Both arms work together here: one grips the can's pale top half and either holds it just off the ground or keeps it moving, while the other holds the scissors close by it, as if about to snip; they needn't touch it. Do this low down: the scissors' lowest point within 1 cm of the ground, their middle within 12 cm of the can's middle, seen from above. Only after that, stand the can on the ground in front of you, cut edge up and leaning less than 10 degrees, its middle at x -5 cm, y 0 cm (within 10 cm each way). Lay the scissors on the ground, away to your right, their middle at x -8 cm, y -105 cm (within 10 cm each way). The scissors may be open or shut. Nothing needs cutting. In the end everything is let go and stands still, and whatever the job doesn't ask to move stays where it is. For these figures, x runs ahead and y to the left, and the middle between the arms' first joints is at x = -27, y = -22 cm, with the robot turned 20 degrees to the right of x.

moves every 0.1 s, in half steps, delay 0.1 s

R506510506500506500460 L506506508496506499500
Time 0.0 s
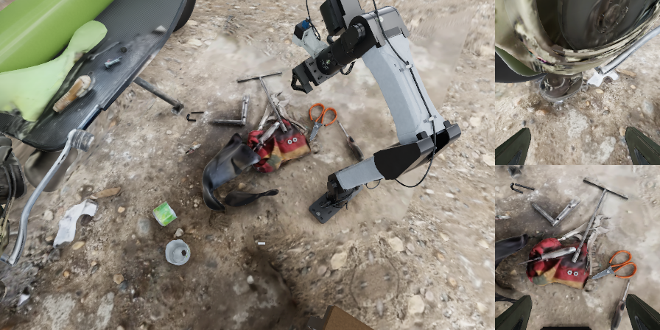C563 R538633384470587538578500562092 L378633231447554565578501563092

R513520510500512500460 L513510515491512497500
R522536518497522500470 L522520526483522495500
R533542523499534501487 L525528532476526493500
R542550529499542501494 L523530536470530494500
R547554529499546501500 L522526535469528495500
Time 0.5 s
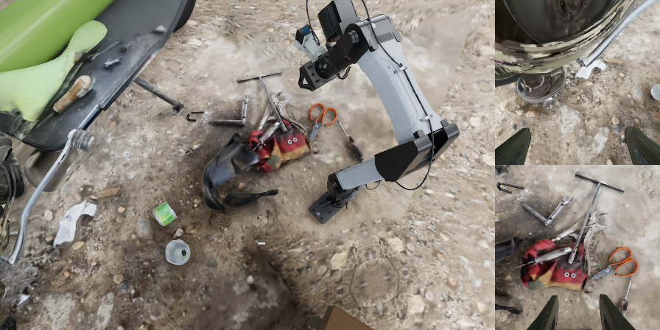C563 R540640387474588539584501555041 L383637237460562568587503549092

R549556530499548501500 L521522533469528498500
R550558531497550500500 L522520535470528499500
R550558531497550500500 L521520536470530499500
R550558531499550501500 L522520538472530501500
R550560531499550501500 L524520539472532501500
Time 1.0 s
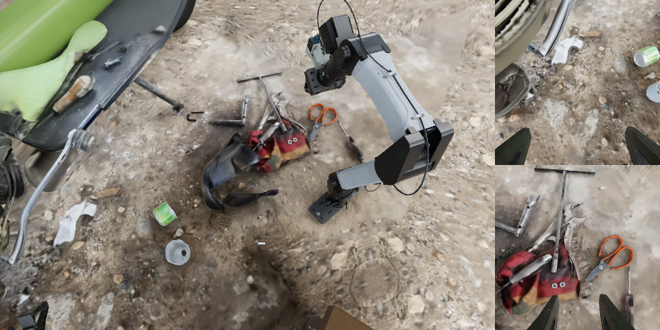C563 R549654395487589544596501527041 L390644246483579559598505521092

R552560530497550500500 L526520539472534501500
R550562531496550502500 L526518539473534502500
R549566533494552500500 L528518540475536501500
R549570530494552500500 L534520543475538501500
R549570530496552499500 L538522547477540501500
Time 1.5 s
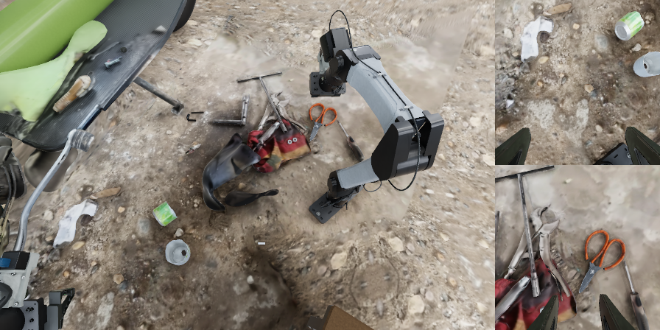C563 R556665401499590545600501501041 L397651254499590544600502499092

R550570529496552499500 L554532562486538500500
R550570529496552499500 L568542573493534502500
R547574526496552499500 L581552577499526501500
R544574526496552499500 L588566564499518499500
R540580522497544500500 L594574546497512497500
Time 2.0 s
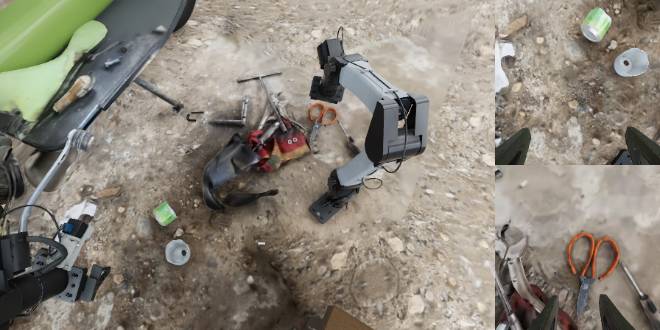C563 R564681408513591540595500469041 L413660271511592538595502469092

R539582520499538499500 L600574532497510497500
R531570511499528499500 L605576517496510499500
R523558505497518497500 L603580510496510499500
R516534501499512499500 L592586505494506500500
R513518498499508499500 L581590502496502502500
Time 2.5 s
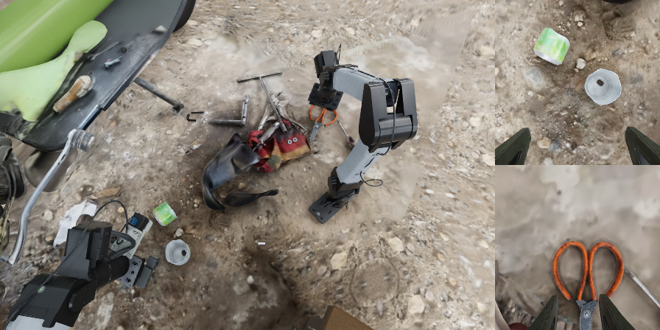C563 R568693411518591537590500456041 L435673277518591538590501457092

R511508500500506497500 L555578500496498502500
R510506501501506499500 L537566496494494503500
R510508501501506499500 L516540498494492503500
R510508498500506497500 L504524498494494503500
R510506498 L497512500
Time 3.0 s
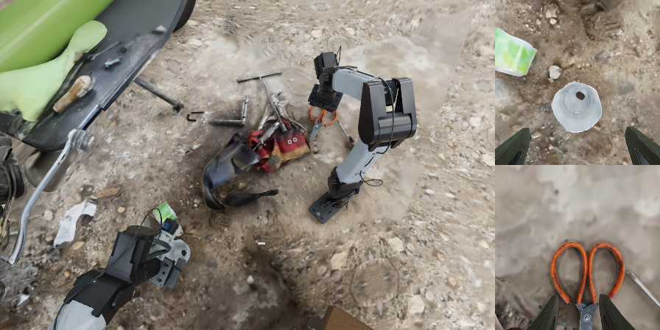C563 R568694411519591537589500455041 L446685277519591537589500455092

R506504500 L497510500
R503502500 L499510501
L497510500
L500508500
hold
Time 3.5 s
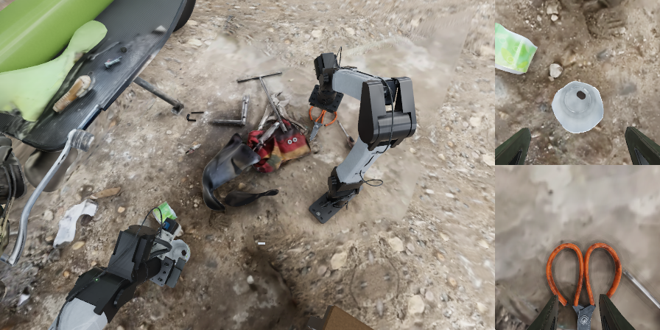C563 R569695411520591536588499453041 L445686277518592536590500456092

hold
hold
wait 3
R503508503 L501508501
R507514504 L500518503
R513528504 L503532506
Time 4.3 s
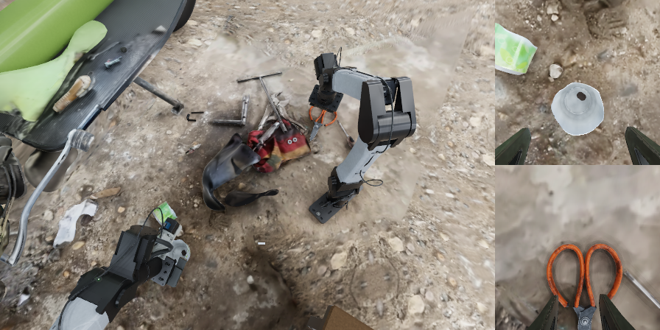C563 R569696412521591537588499453041 L446687278518591537590500456092

R517534505 L503540506
R514540505 L503544508
R510540504496496502500 L504542507
R506534503496494502500 L504536507
R503528503497494503500 L503528506
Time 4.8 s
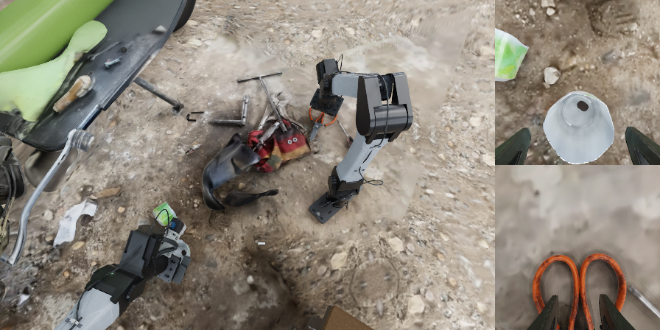C563 R573702414522590537587499451041 L447695280518591536590500456092

R500522503497494503500 L502522504
R499520501497494503500 L502518504
R496518502499494501500 L502518504
R496512502499494501500 L501512501
R497512500497494503500 L501512501
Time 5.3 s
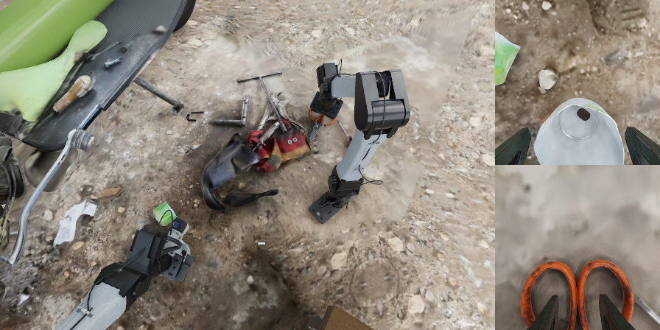C563 R573707414522591537587499451041 L447700281518592536590500456092

R496514502497494503500 L503512503
R496514502 L502512504
R496510499 L500510500
R496504499
R496502502
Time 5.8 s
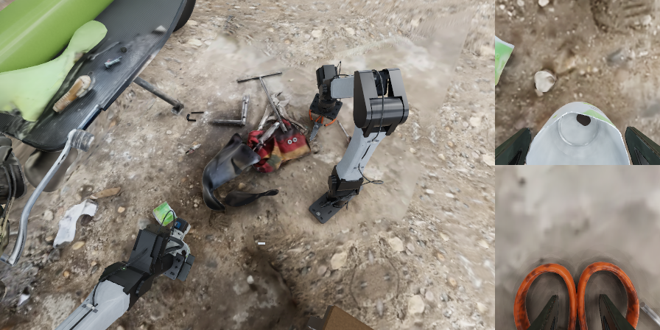C563 R574709414522591536587498451041 L448702281518592536590500456092

R496502502
R496502502
R496500502
hold
hold
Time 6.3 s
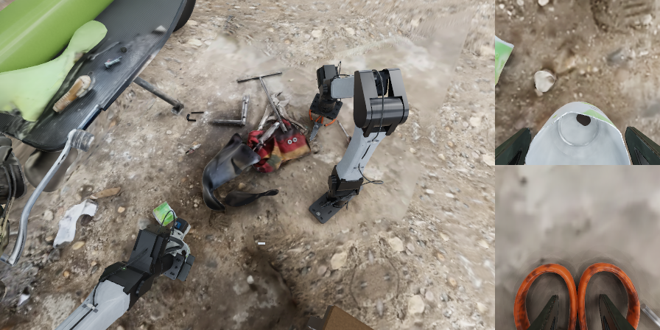C563 R574709415521591536588499453041 L448702281518592536590500456092

R497500500501500501460 L500500500500500500463
R497500500500500500460 L500500500500500500463
R501500499500500500485 L500500500501500499482
R501500499500502500485 L500500500500500500494
R501500499500502500485 L499500499500500500495
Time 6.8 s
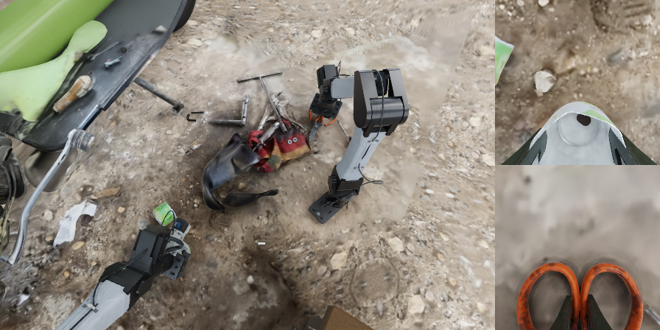C563 R573709415519591536589500454016 L448702281518592536590500456061

L500500500500500500495
L500500500500500500505
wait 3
R501490499 L500494500
R501480499 L500490500
R500462500 L500482500
R502444504 L500476500
R499444516507500498490 L500474503
R498436528514500500490 L502470507
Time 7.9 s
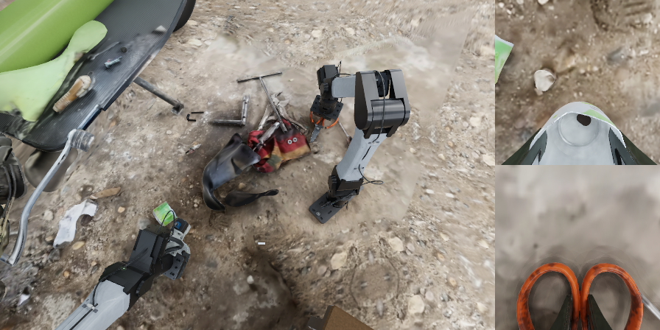C563 R573708411520593530588496453016 L447702281517592535590500456061

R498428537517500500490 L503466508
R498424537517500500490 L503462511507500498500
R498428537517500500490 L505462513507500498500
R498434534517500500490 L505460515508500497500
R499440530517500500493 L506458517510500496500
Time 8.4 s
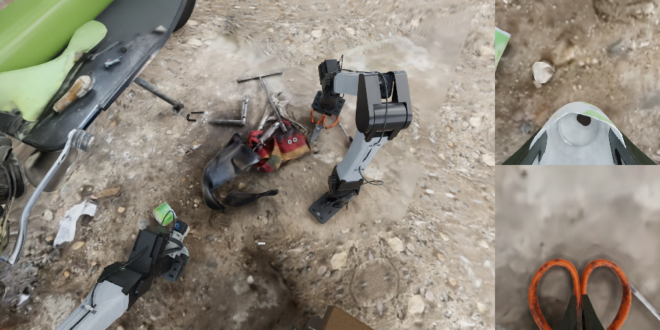C563 R573703411520593530588496453003 L447702279516593532590500456061

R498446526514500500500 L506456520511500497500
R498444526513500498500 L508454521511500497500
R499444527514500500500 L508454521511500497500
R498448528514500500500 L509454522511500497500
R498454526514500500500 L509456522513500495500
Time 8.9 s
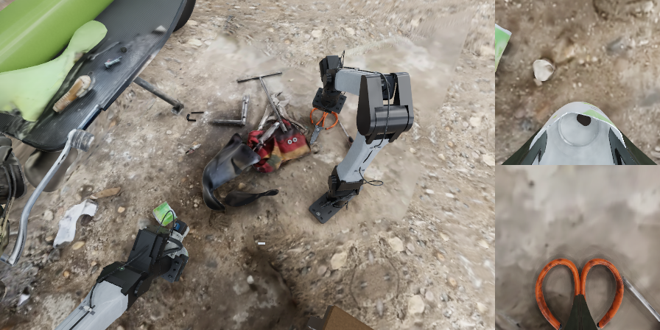C563 R573700411520593531588497453000 L446701279516594532590500456061

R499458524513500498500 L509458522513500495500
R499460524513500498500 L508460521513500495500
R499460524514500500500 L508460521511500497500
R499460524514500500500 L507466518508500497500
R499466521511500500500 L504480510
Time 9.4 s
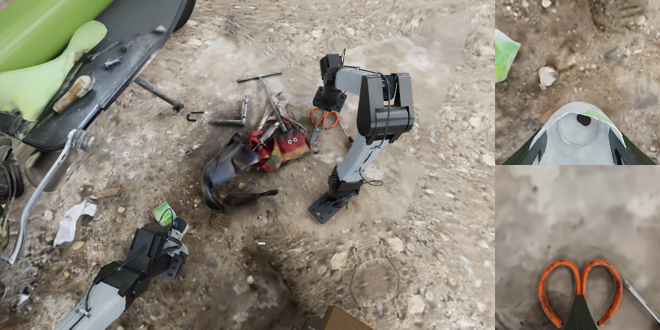C563 R573697413520592533588498453000 L447697281517592536590500456061

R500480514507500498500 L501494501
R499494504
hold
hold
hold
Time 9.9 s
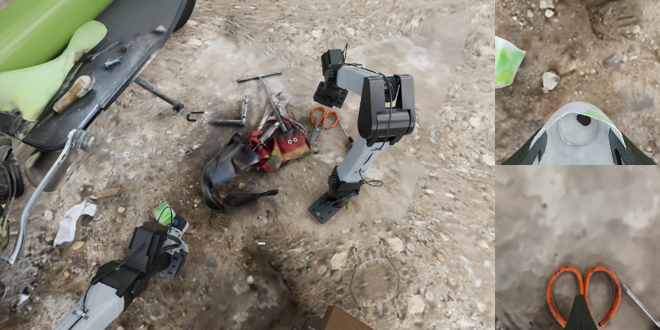C563 R574694415520591536588499453000 L447696281517592536590500456061

R498506493500500500540
R498512484499500501540
R495526473499500501523
R493544461
R495560459494500500500
R495562468494500500500
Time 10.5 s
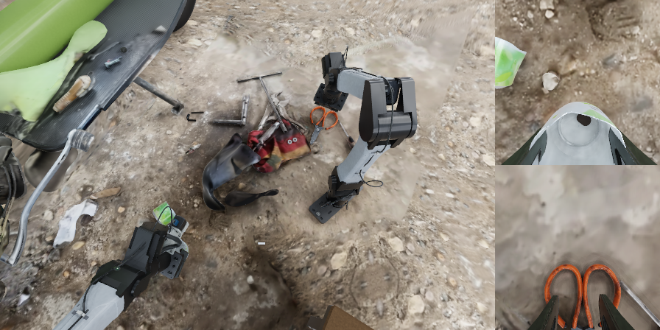C563 R574696413520590539588501452040 L448696281517592536590500456061

R497556475494500500500
R498554479492500500500
R498554482489500500500
R498556482487500499500
R501558479487500499500
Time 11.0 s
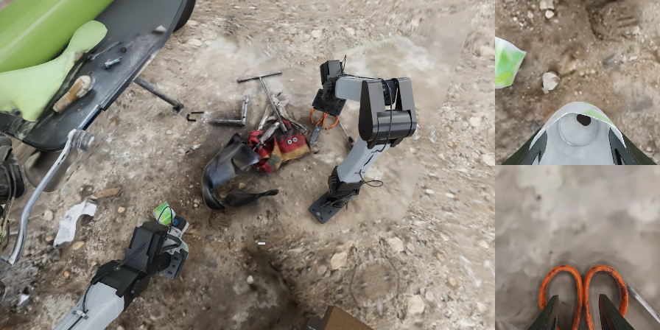C563 R573701413520589541588502452040 L448696281517592536590500456061

R499552477489500500500
R501550476489500500500
R501550479489500500500
R502552477487500499500
R501548476487500499500
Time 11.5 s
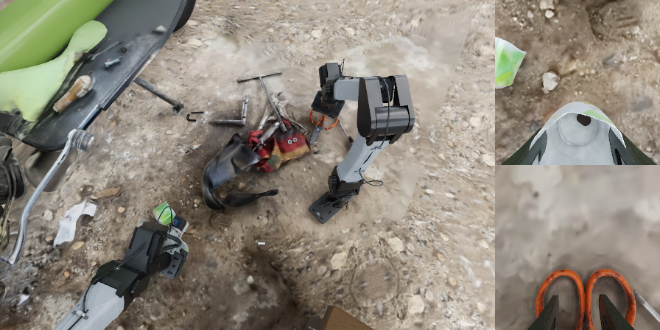C563 R573704414520589541588502452040 L448696281517592536590500456061

R501542473487500499500
R502538474489500500500
R501536476489500500500
R501536476489500500500
R501536476489500500500
R500530480490500499500
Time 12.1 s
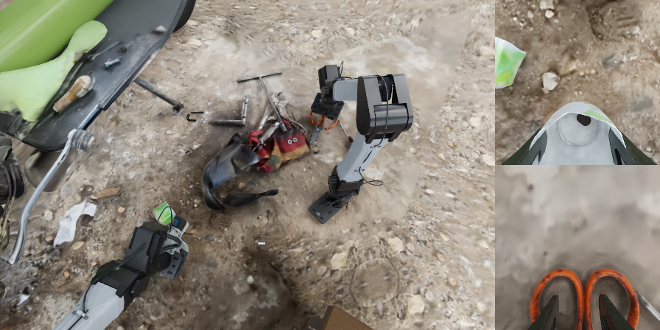C563 R574707412520590538588500452040 L448696281517592536590500456061

R500516489
R500506497
hold
hold
R500502497500500500460
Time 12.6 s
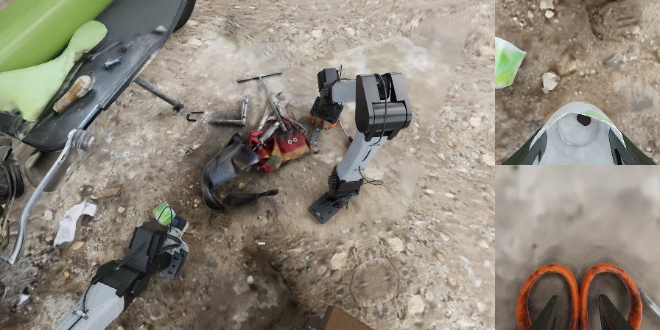C563 R574709411521591536588499452040 L448696281517592536590500456061

R500502497500500500460
R500502497499500501485
R500502497499500501485
R500502497499500501485
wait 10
R499490499
R499480499
R499462501
R499444507
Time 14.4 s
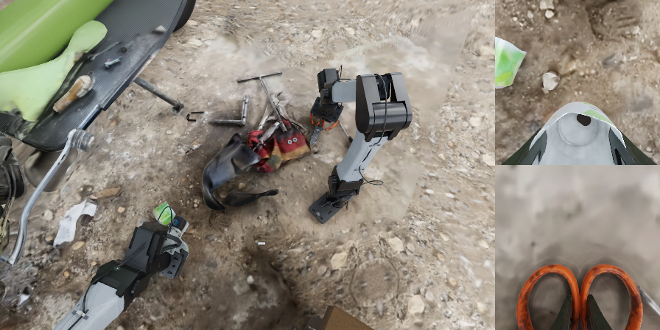C563 R574709409520592534588499452016 L448696281517592536590500456061

R499424518508500500490
R499406533516500498490
R500402547523500499490
R500404552525500499490
R500424547523500499490
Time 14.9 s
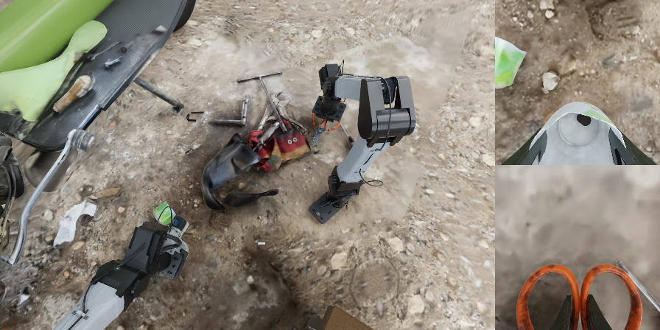C563 R573702405520594528588495453016 L448696281517592536590500456061

R500438541520500500490
R501446540520500500490
R501446540520500500490
R501446540521500498490
R501446540521500498490
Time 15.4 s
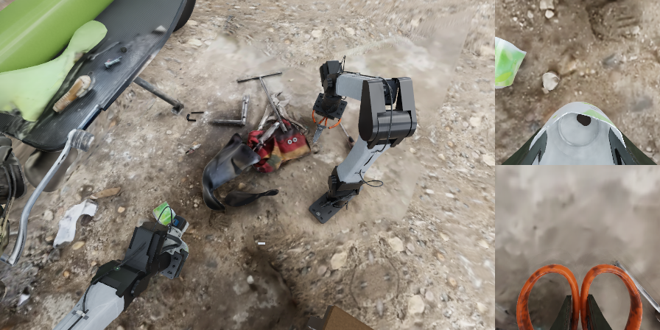C563 R573700406519594528588496453016 L448696281517592536590500456061

R502454532517500497490
R505472521511500497490
R504490510
R504498504
hold
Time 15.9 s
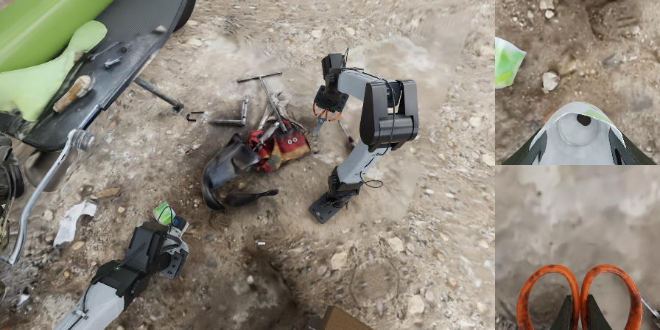C563 R573695410519591536588500452016 L448696281517592536590500456061

hold
hold
hold
hold
R488492480497498500490 L508496497
R478482459 L517490497
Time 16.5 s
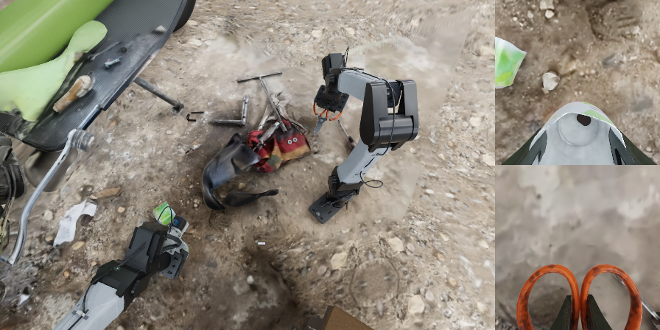C563 R574694410520591536588499452016 L448696281517592536590500456061

R457476423494494503490 L532486492501502499500
R441480397493492504490 L544484492
R435498371486492506490 L558486486501504499500
R433510367483494506490 L566488486500504500500
R435516366483496506490 L570492484500506500500
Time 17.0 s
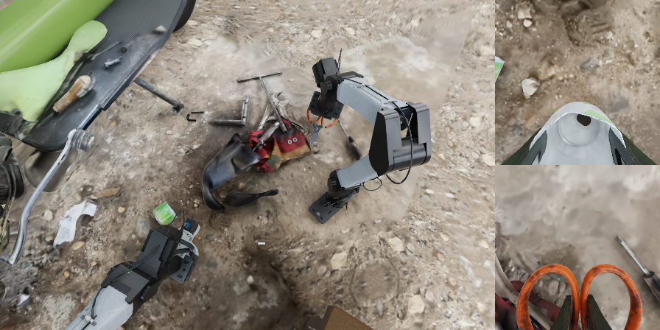C563 R563686394516592536592500461016 L457693279520591535588500452061

R438518366483498506490 L570500484499506501500
R440518366485500505490 L570510481497506503500
R442516367483500503490 L569514480496506504500
R447512367484498502490 L570514481496506504500
R452510368486496500490 L569516483497506503500
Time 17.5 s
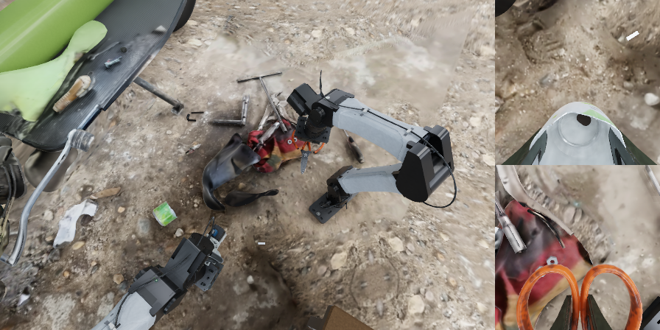C563 R547685368508595530597500475016 L474691275524591535583500444061

R457504368487496499490 L570516484497506503500
R460498368486496497490 L570518484499506504500
R460486371487496499490 L570518484499506504500
R455476374487496502490 L566520483499506504500
R456482369486496500490 L556522485497504506500
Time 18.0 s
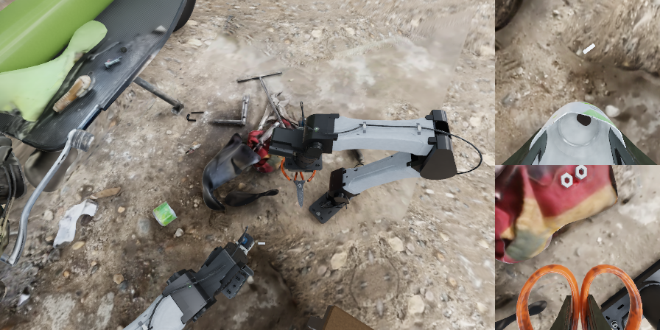C563 R536682340503597525600498495016 L491691271527591533578500437061

R460492365484496499490 L551522488497502506500
R462520366484494496490 L542524491
R463542374484492493490 L538524492499498504500
R466574393487492490490 L531524494
R474592411488488489490 L525526494
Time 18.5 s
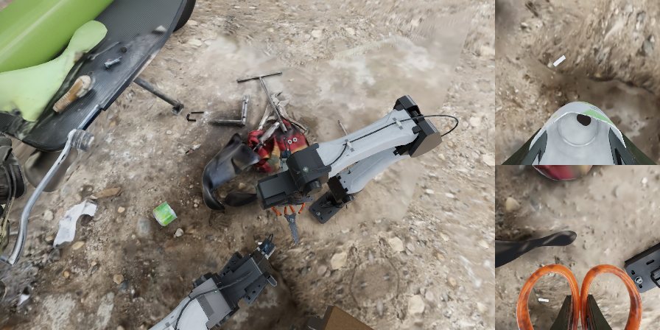C563 R523684311495599516599503513016 L503692268528591532576500435061

R487594435491490486490 L521526495
R509594453495488482490 L518528495497498506500
R518582467498492482490 L514528497
R519570474500492483490 L513528498
R522560483501496482490 L510528498
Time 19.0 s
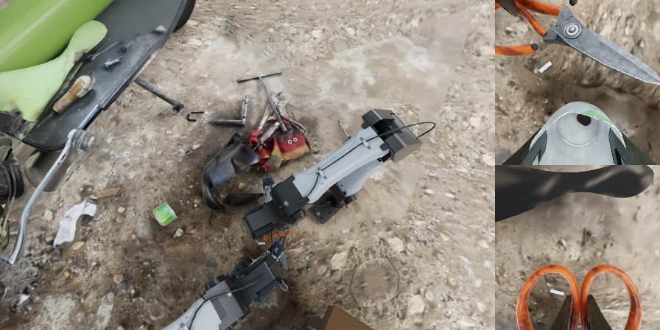C563 R516696300492599509598506520016 L507694267528591531576499435061

R525554485502496483490 L508528497
R527548489502498483490 L506528497
R527542492501498484490 L507526498
R527540495502500483490 L507524501
R528538497504500484490 L507524501
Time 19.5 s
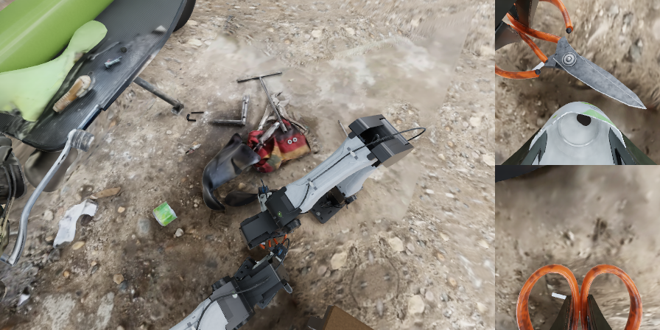C563 R514702297493599508597505523016 L509695266527591531576500435061

R530534498503500486490 L504524501
R528526499501502487490 L504524501
R530526504503502486490 L503520503
R530524504503502486490 L503518503
R531524505503502486490 L502518504
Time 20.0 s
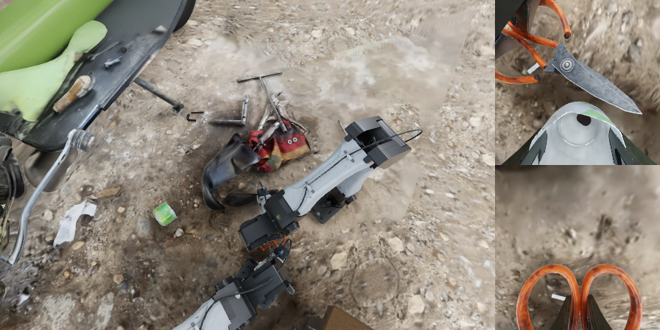C563 R514703296494599508597504524016 L510696265527591530576500435061

R527522504503502489490 L502518504
R517514502501502493490 L499516501
R510506501 L500510500
R504502501
hold
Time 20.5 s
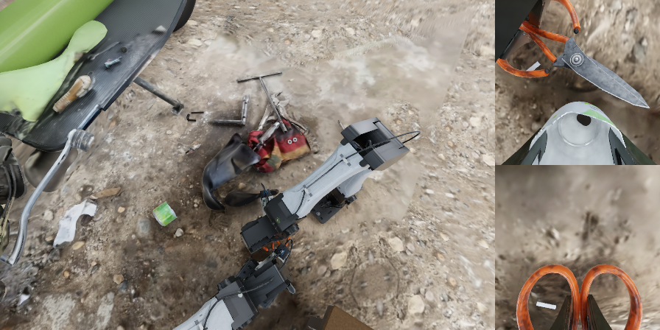C563 R517706296499600509597499523016 L510698266525592531576501435061

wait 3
R510482513 L487490499
R520464525503502500490 L477480498
R535430544504506501490 L450472497500504500500
R535402553503508506490 L425462497500506500500
R534390566504512510490 L401458502500514497500
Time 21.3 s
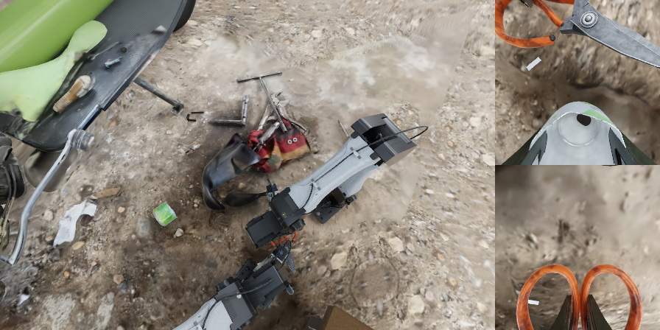C563 R526698302504599512597493521016 L506698265524592531576502435061

R526386569506514514490 L391460507501520496500
R515398586507512515490 L388474501500528497500
R511414602509512517490 L392482497498534496500
R511446624512508514490 L395486494498536496500
R510468634513504512490 L398488491498538496500
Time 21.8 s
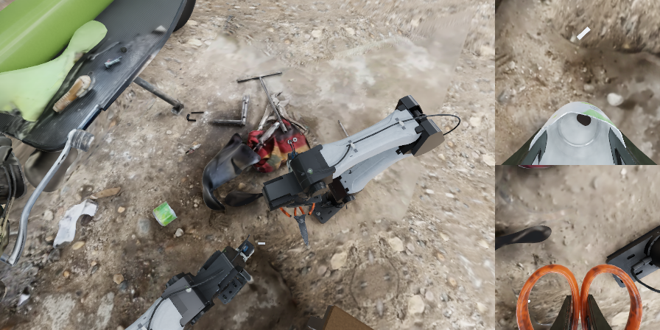C563 R534682318504599515600494508016 L485694268525592529572503430061

R513490643514500508490 L399488484500540494500
R525508645517496500490 L400490477500542494500
R526512644517492497490 L402492467498542496500
R529510644517490494490 L406492463498542493500
R533508642515488493490 L408492457500542492500
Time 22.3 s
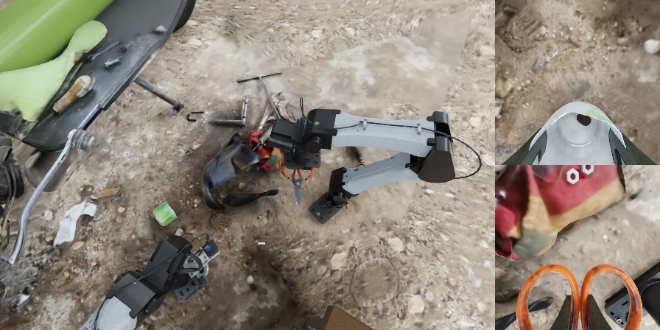C563 R536682346500598520600501492016 L462693269529593524560502420061

R536508639514488491490 L410492453501544490500
R538510636511488488490 L415492447503544491500
R537508635510488490490 L418494444504544490500
R533500636508490491490 L424498444504542490500
R526488644511490497490 L428502445507538490500
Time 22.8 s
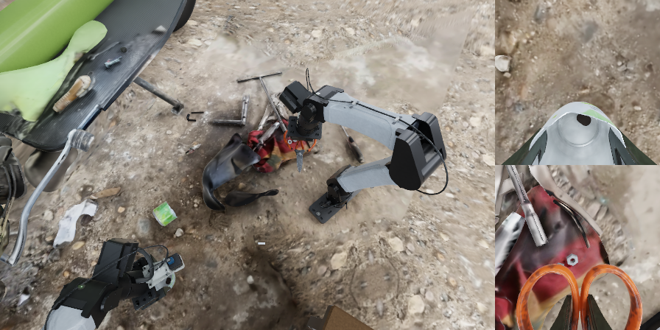C563 R543687374504597526599499487016 L439693262532594516547499412061

R520480649513490498490 L441506452508532488500
R523482649511492500490 L451510456508526488500
R523482649511492500490 L464514460508522488500
R525482651511494500490 L472516462507518490500
R523482652513496501490 L482516469505514489500
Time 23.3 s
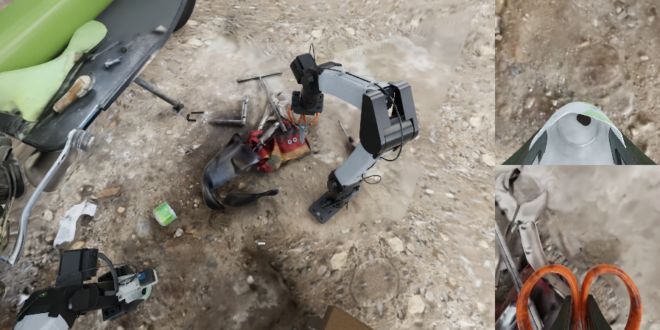C563 R548689403506596529599498485016 L424696255534593514538500407061

R525482654513498501490 L489516473504512490500
R528484654513498501490 L497518475503510489500
R529484655514498500490 L501520476501508490500
R530484654514500500490 L504520479500506489500
R533486653514500500490 L507518481503504489500
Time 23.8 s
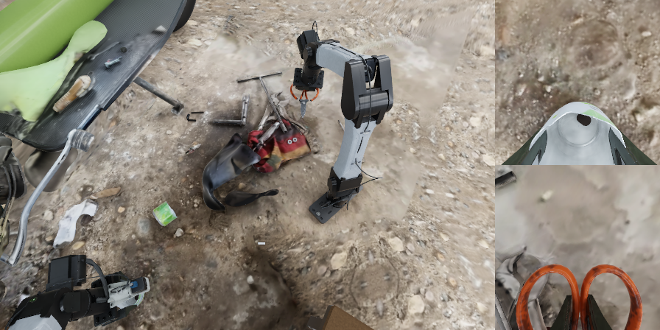C563 R553691432507594532599498483016 L419699253534593513534501406061

R535492649511502500490 L508516483501504487500
R536498648511502500490 L511514483500504489500
R534508638511502500490 L511510486500502489500
R534516627511500500490 L510510484500502489500
R531522601510500498490 L511508486500502489500
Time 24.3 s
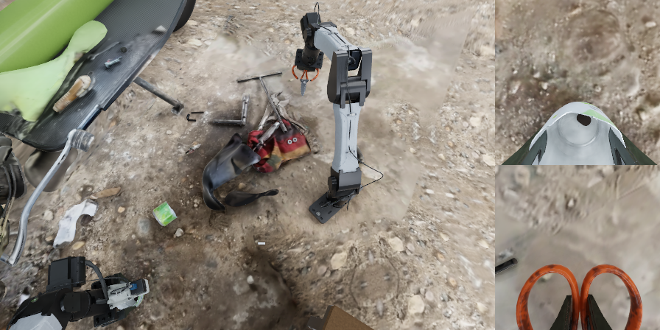C563 R557696460508593536598499480016 L418702252534593513533501406061

R527524581508500500490 L511506486500502489500
R524520562508500500490 L514504486503502489500
R522516552508498500490 L514504486501502490500
R521512539506498500490 L514504486500502489500
R520508531506498500490 L514504486501502490500
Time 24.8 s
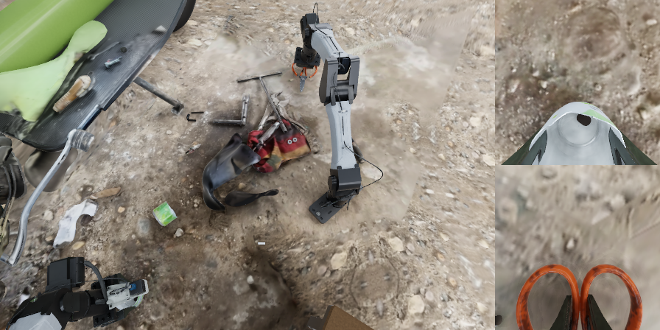C563 R559705473509592537598499480016 L418702252535593513533501405061

R519506524506500500490 L515504487500502492500
R519500521507500501490 L515502487498502493500
R517496522508500500490 L511504488496500493500
R517496519508500500490 L507502493
R519498515 L507502493
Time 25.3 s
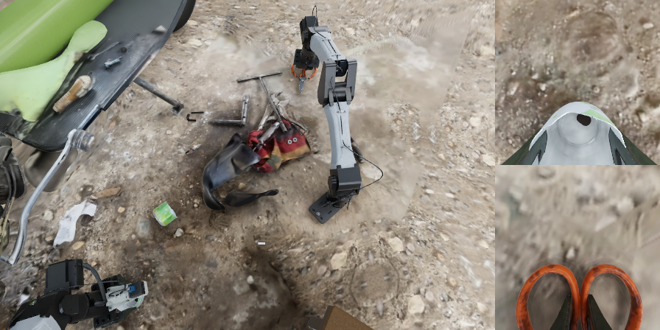C563 R560708475508592539598500480016 L419702251537592515532502405061

R520500508 L506502494
R520502505 L506502494
R520502505 L506502494
R520498505 L506502494
R520498505 L506502494
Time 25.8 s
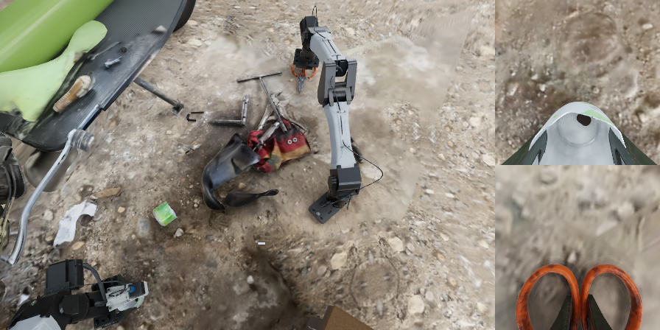C563 R560708476508591540598500480016 L419702251537592515532502405061

R517500505 L506502494
R511498503 L503502494
L503502494
L504502496
L506502494
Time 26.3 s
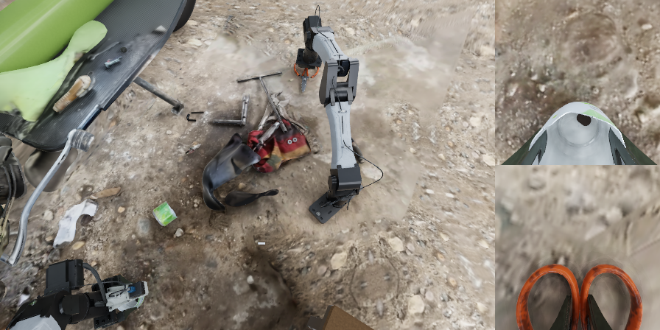C563 R562708476509591540598499479016 L419702251538591515532502405061

R496500502 L503502494
R496500502 L503502494
L503502494
L503502494
R497500500500500500519 L503502494499500499531
R497500500500500500519 L503502494499500499531
R499500501500500500516 L497498503500500500517
L495494511
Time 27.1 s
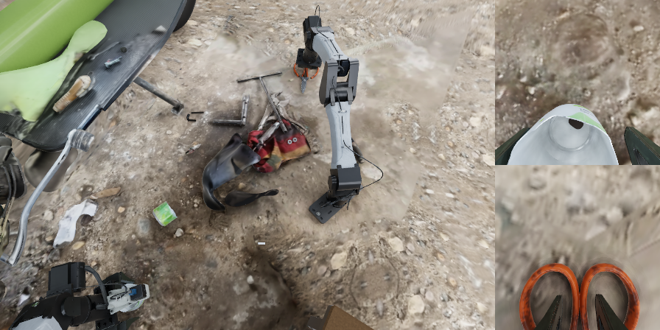C563 R562708476509591540598499480033 L420703249540591513532499405091

L495494511
L493492513
R498484496 L495478511
R498468490 L495464511
R495440479 L495442511504500504500
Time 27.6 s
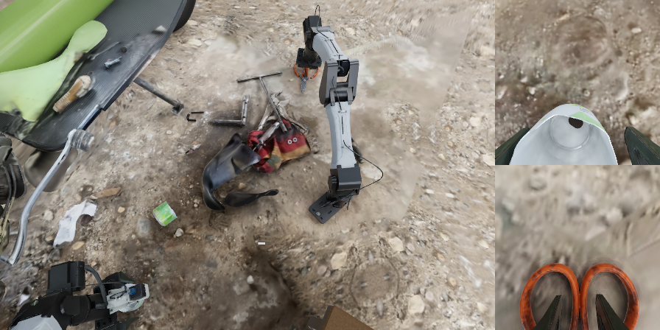C563 R563708476509592538598499480034 L420702249540591510532497405091

R494406472 L493422513507500504500
R491382461507500501500 L492414517511500505500
R488368455510500501500 L493418516511500505500
R485386458510500501500 L493434513509500505500
R484414462507500501500 L495448511509500505500
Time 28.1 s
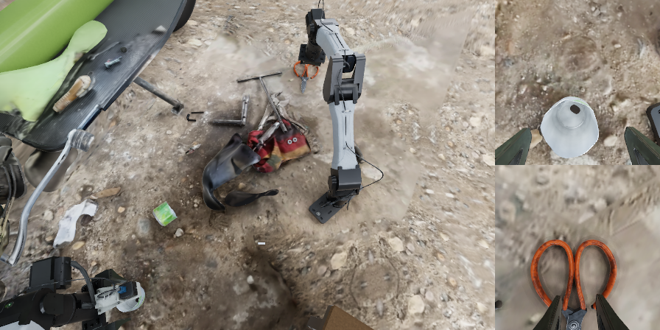C563 R563697470509592538598499480034 L420688249540591511532497405091

R487450471 L495468509507500504500
R492470479 L494482506507500504500
R494476483 L494490506504500504500
R494472486 L496490504504500504500
R495470487 L494490506506500503500
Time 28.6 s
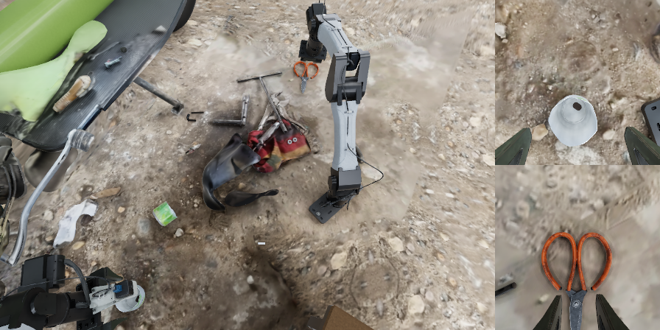C563 R561692467508592539598499481034 L420684250540591511532498405091

R494468489 L496492504506500503500
R494470492 L496492504504500504500
R497478494 L496494504
R498492496 L497498503
R503504497
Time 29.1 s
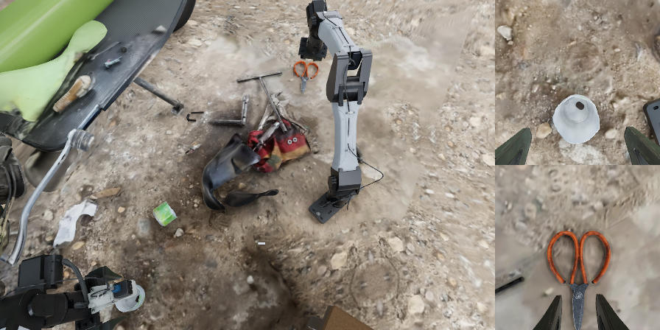C563 R560687466508591541598500480034 L420683251539591513532500405091

R503506500
R503506500
R503504500
R501504501
R501504501
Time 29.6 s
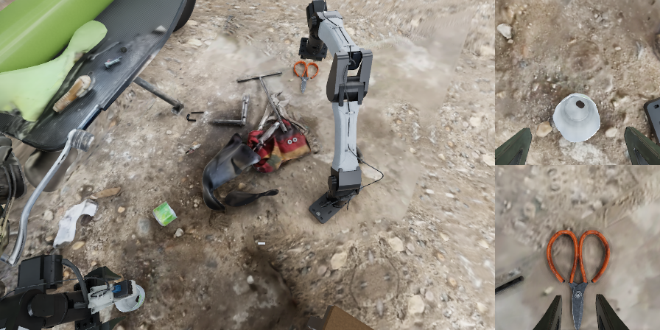C563 R561688466508591541598500480034 L419683251539591513532500405091

hold
hold
hold
hold
hold
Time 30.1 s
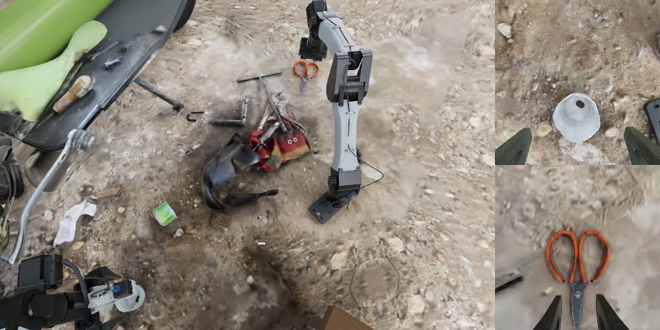C563 R561688466509591541598500480034 L419683251538591513532500405091

hold
hold
hold
hold
hold
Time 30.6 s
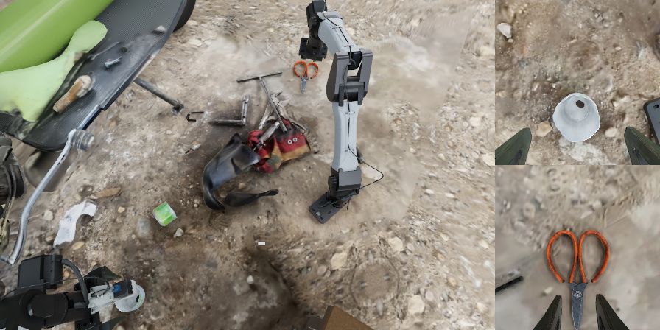C563 R561688466509591541598500480034 L419683251538591513532500405091

hold
hold
hold
hold
hold
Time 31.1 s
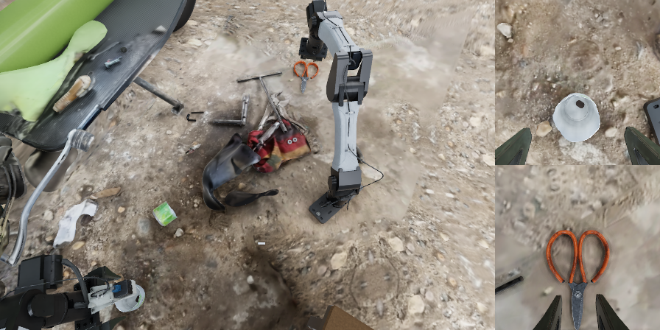C563 R561688466509591541598500480034 L419683251538591513532500405091

done
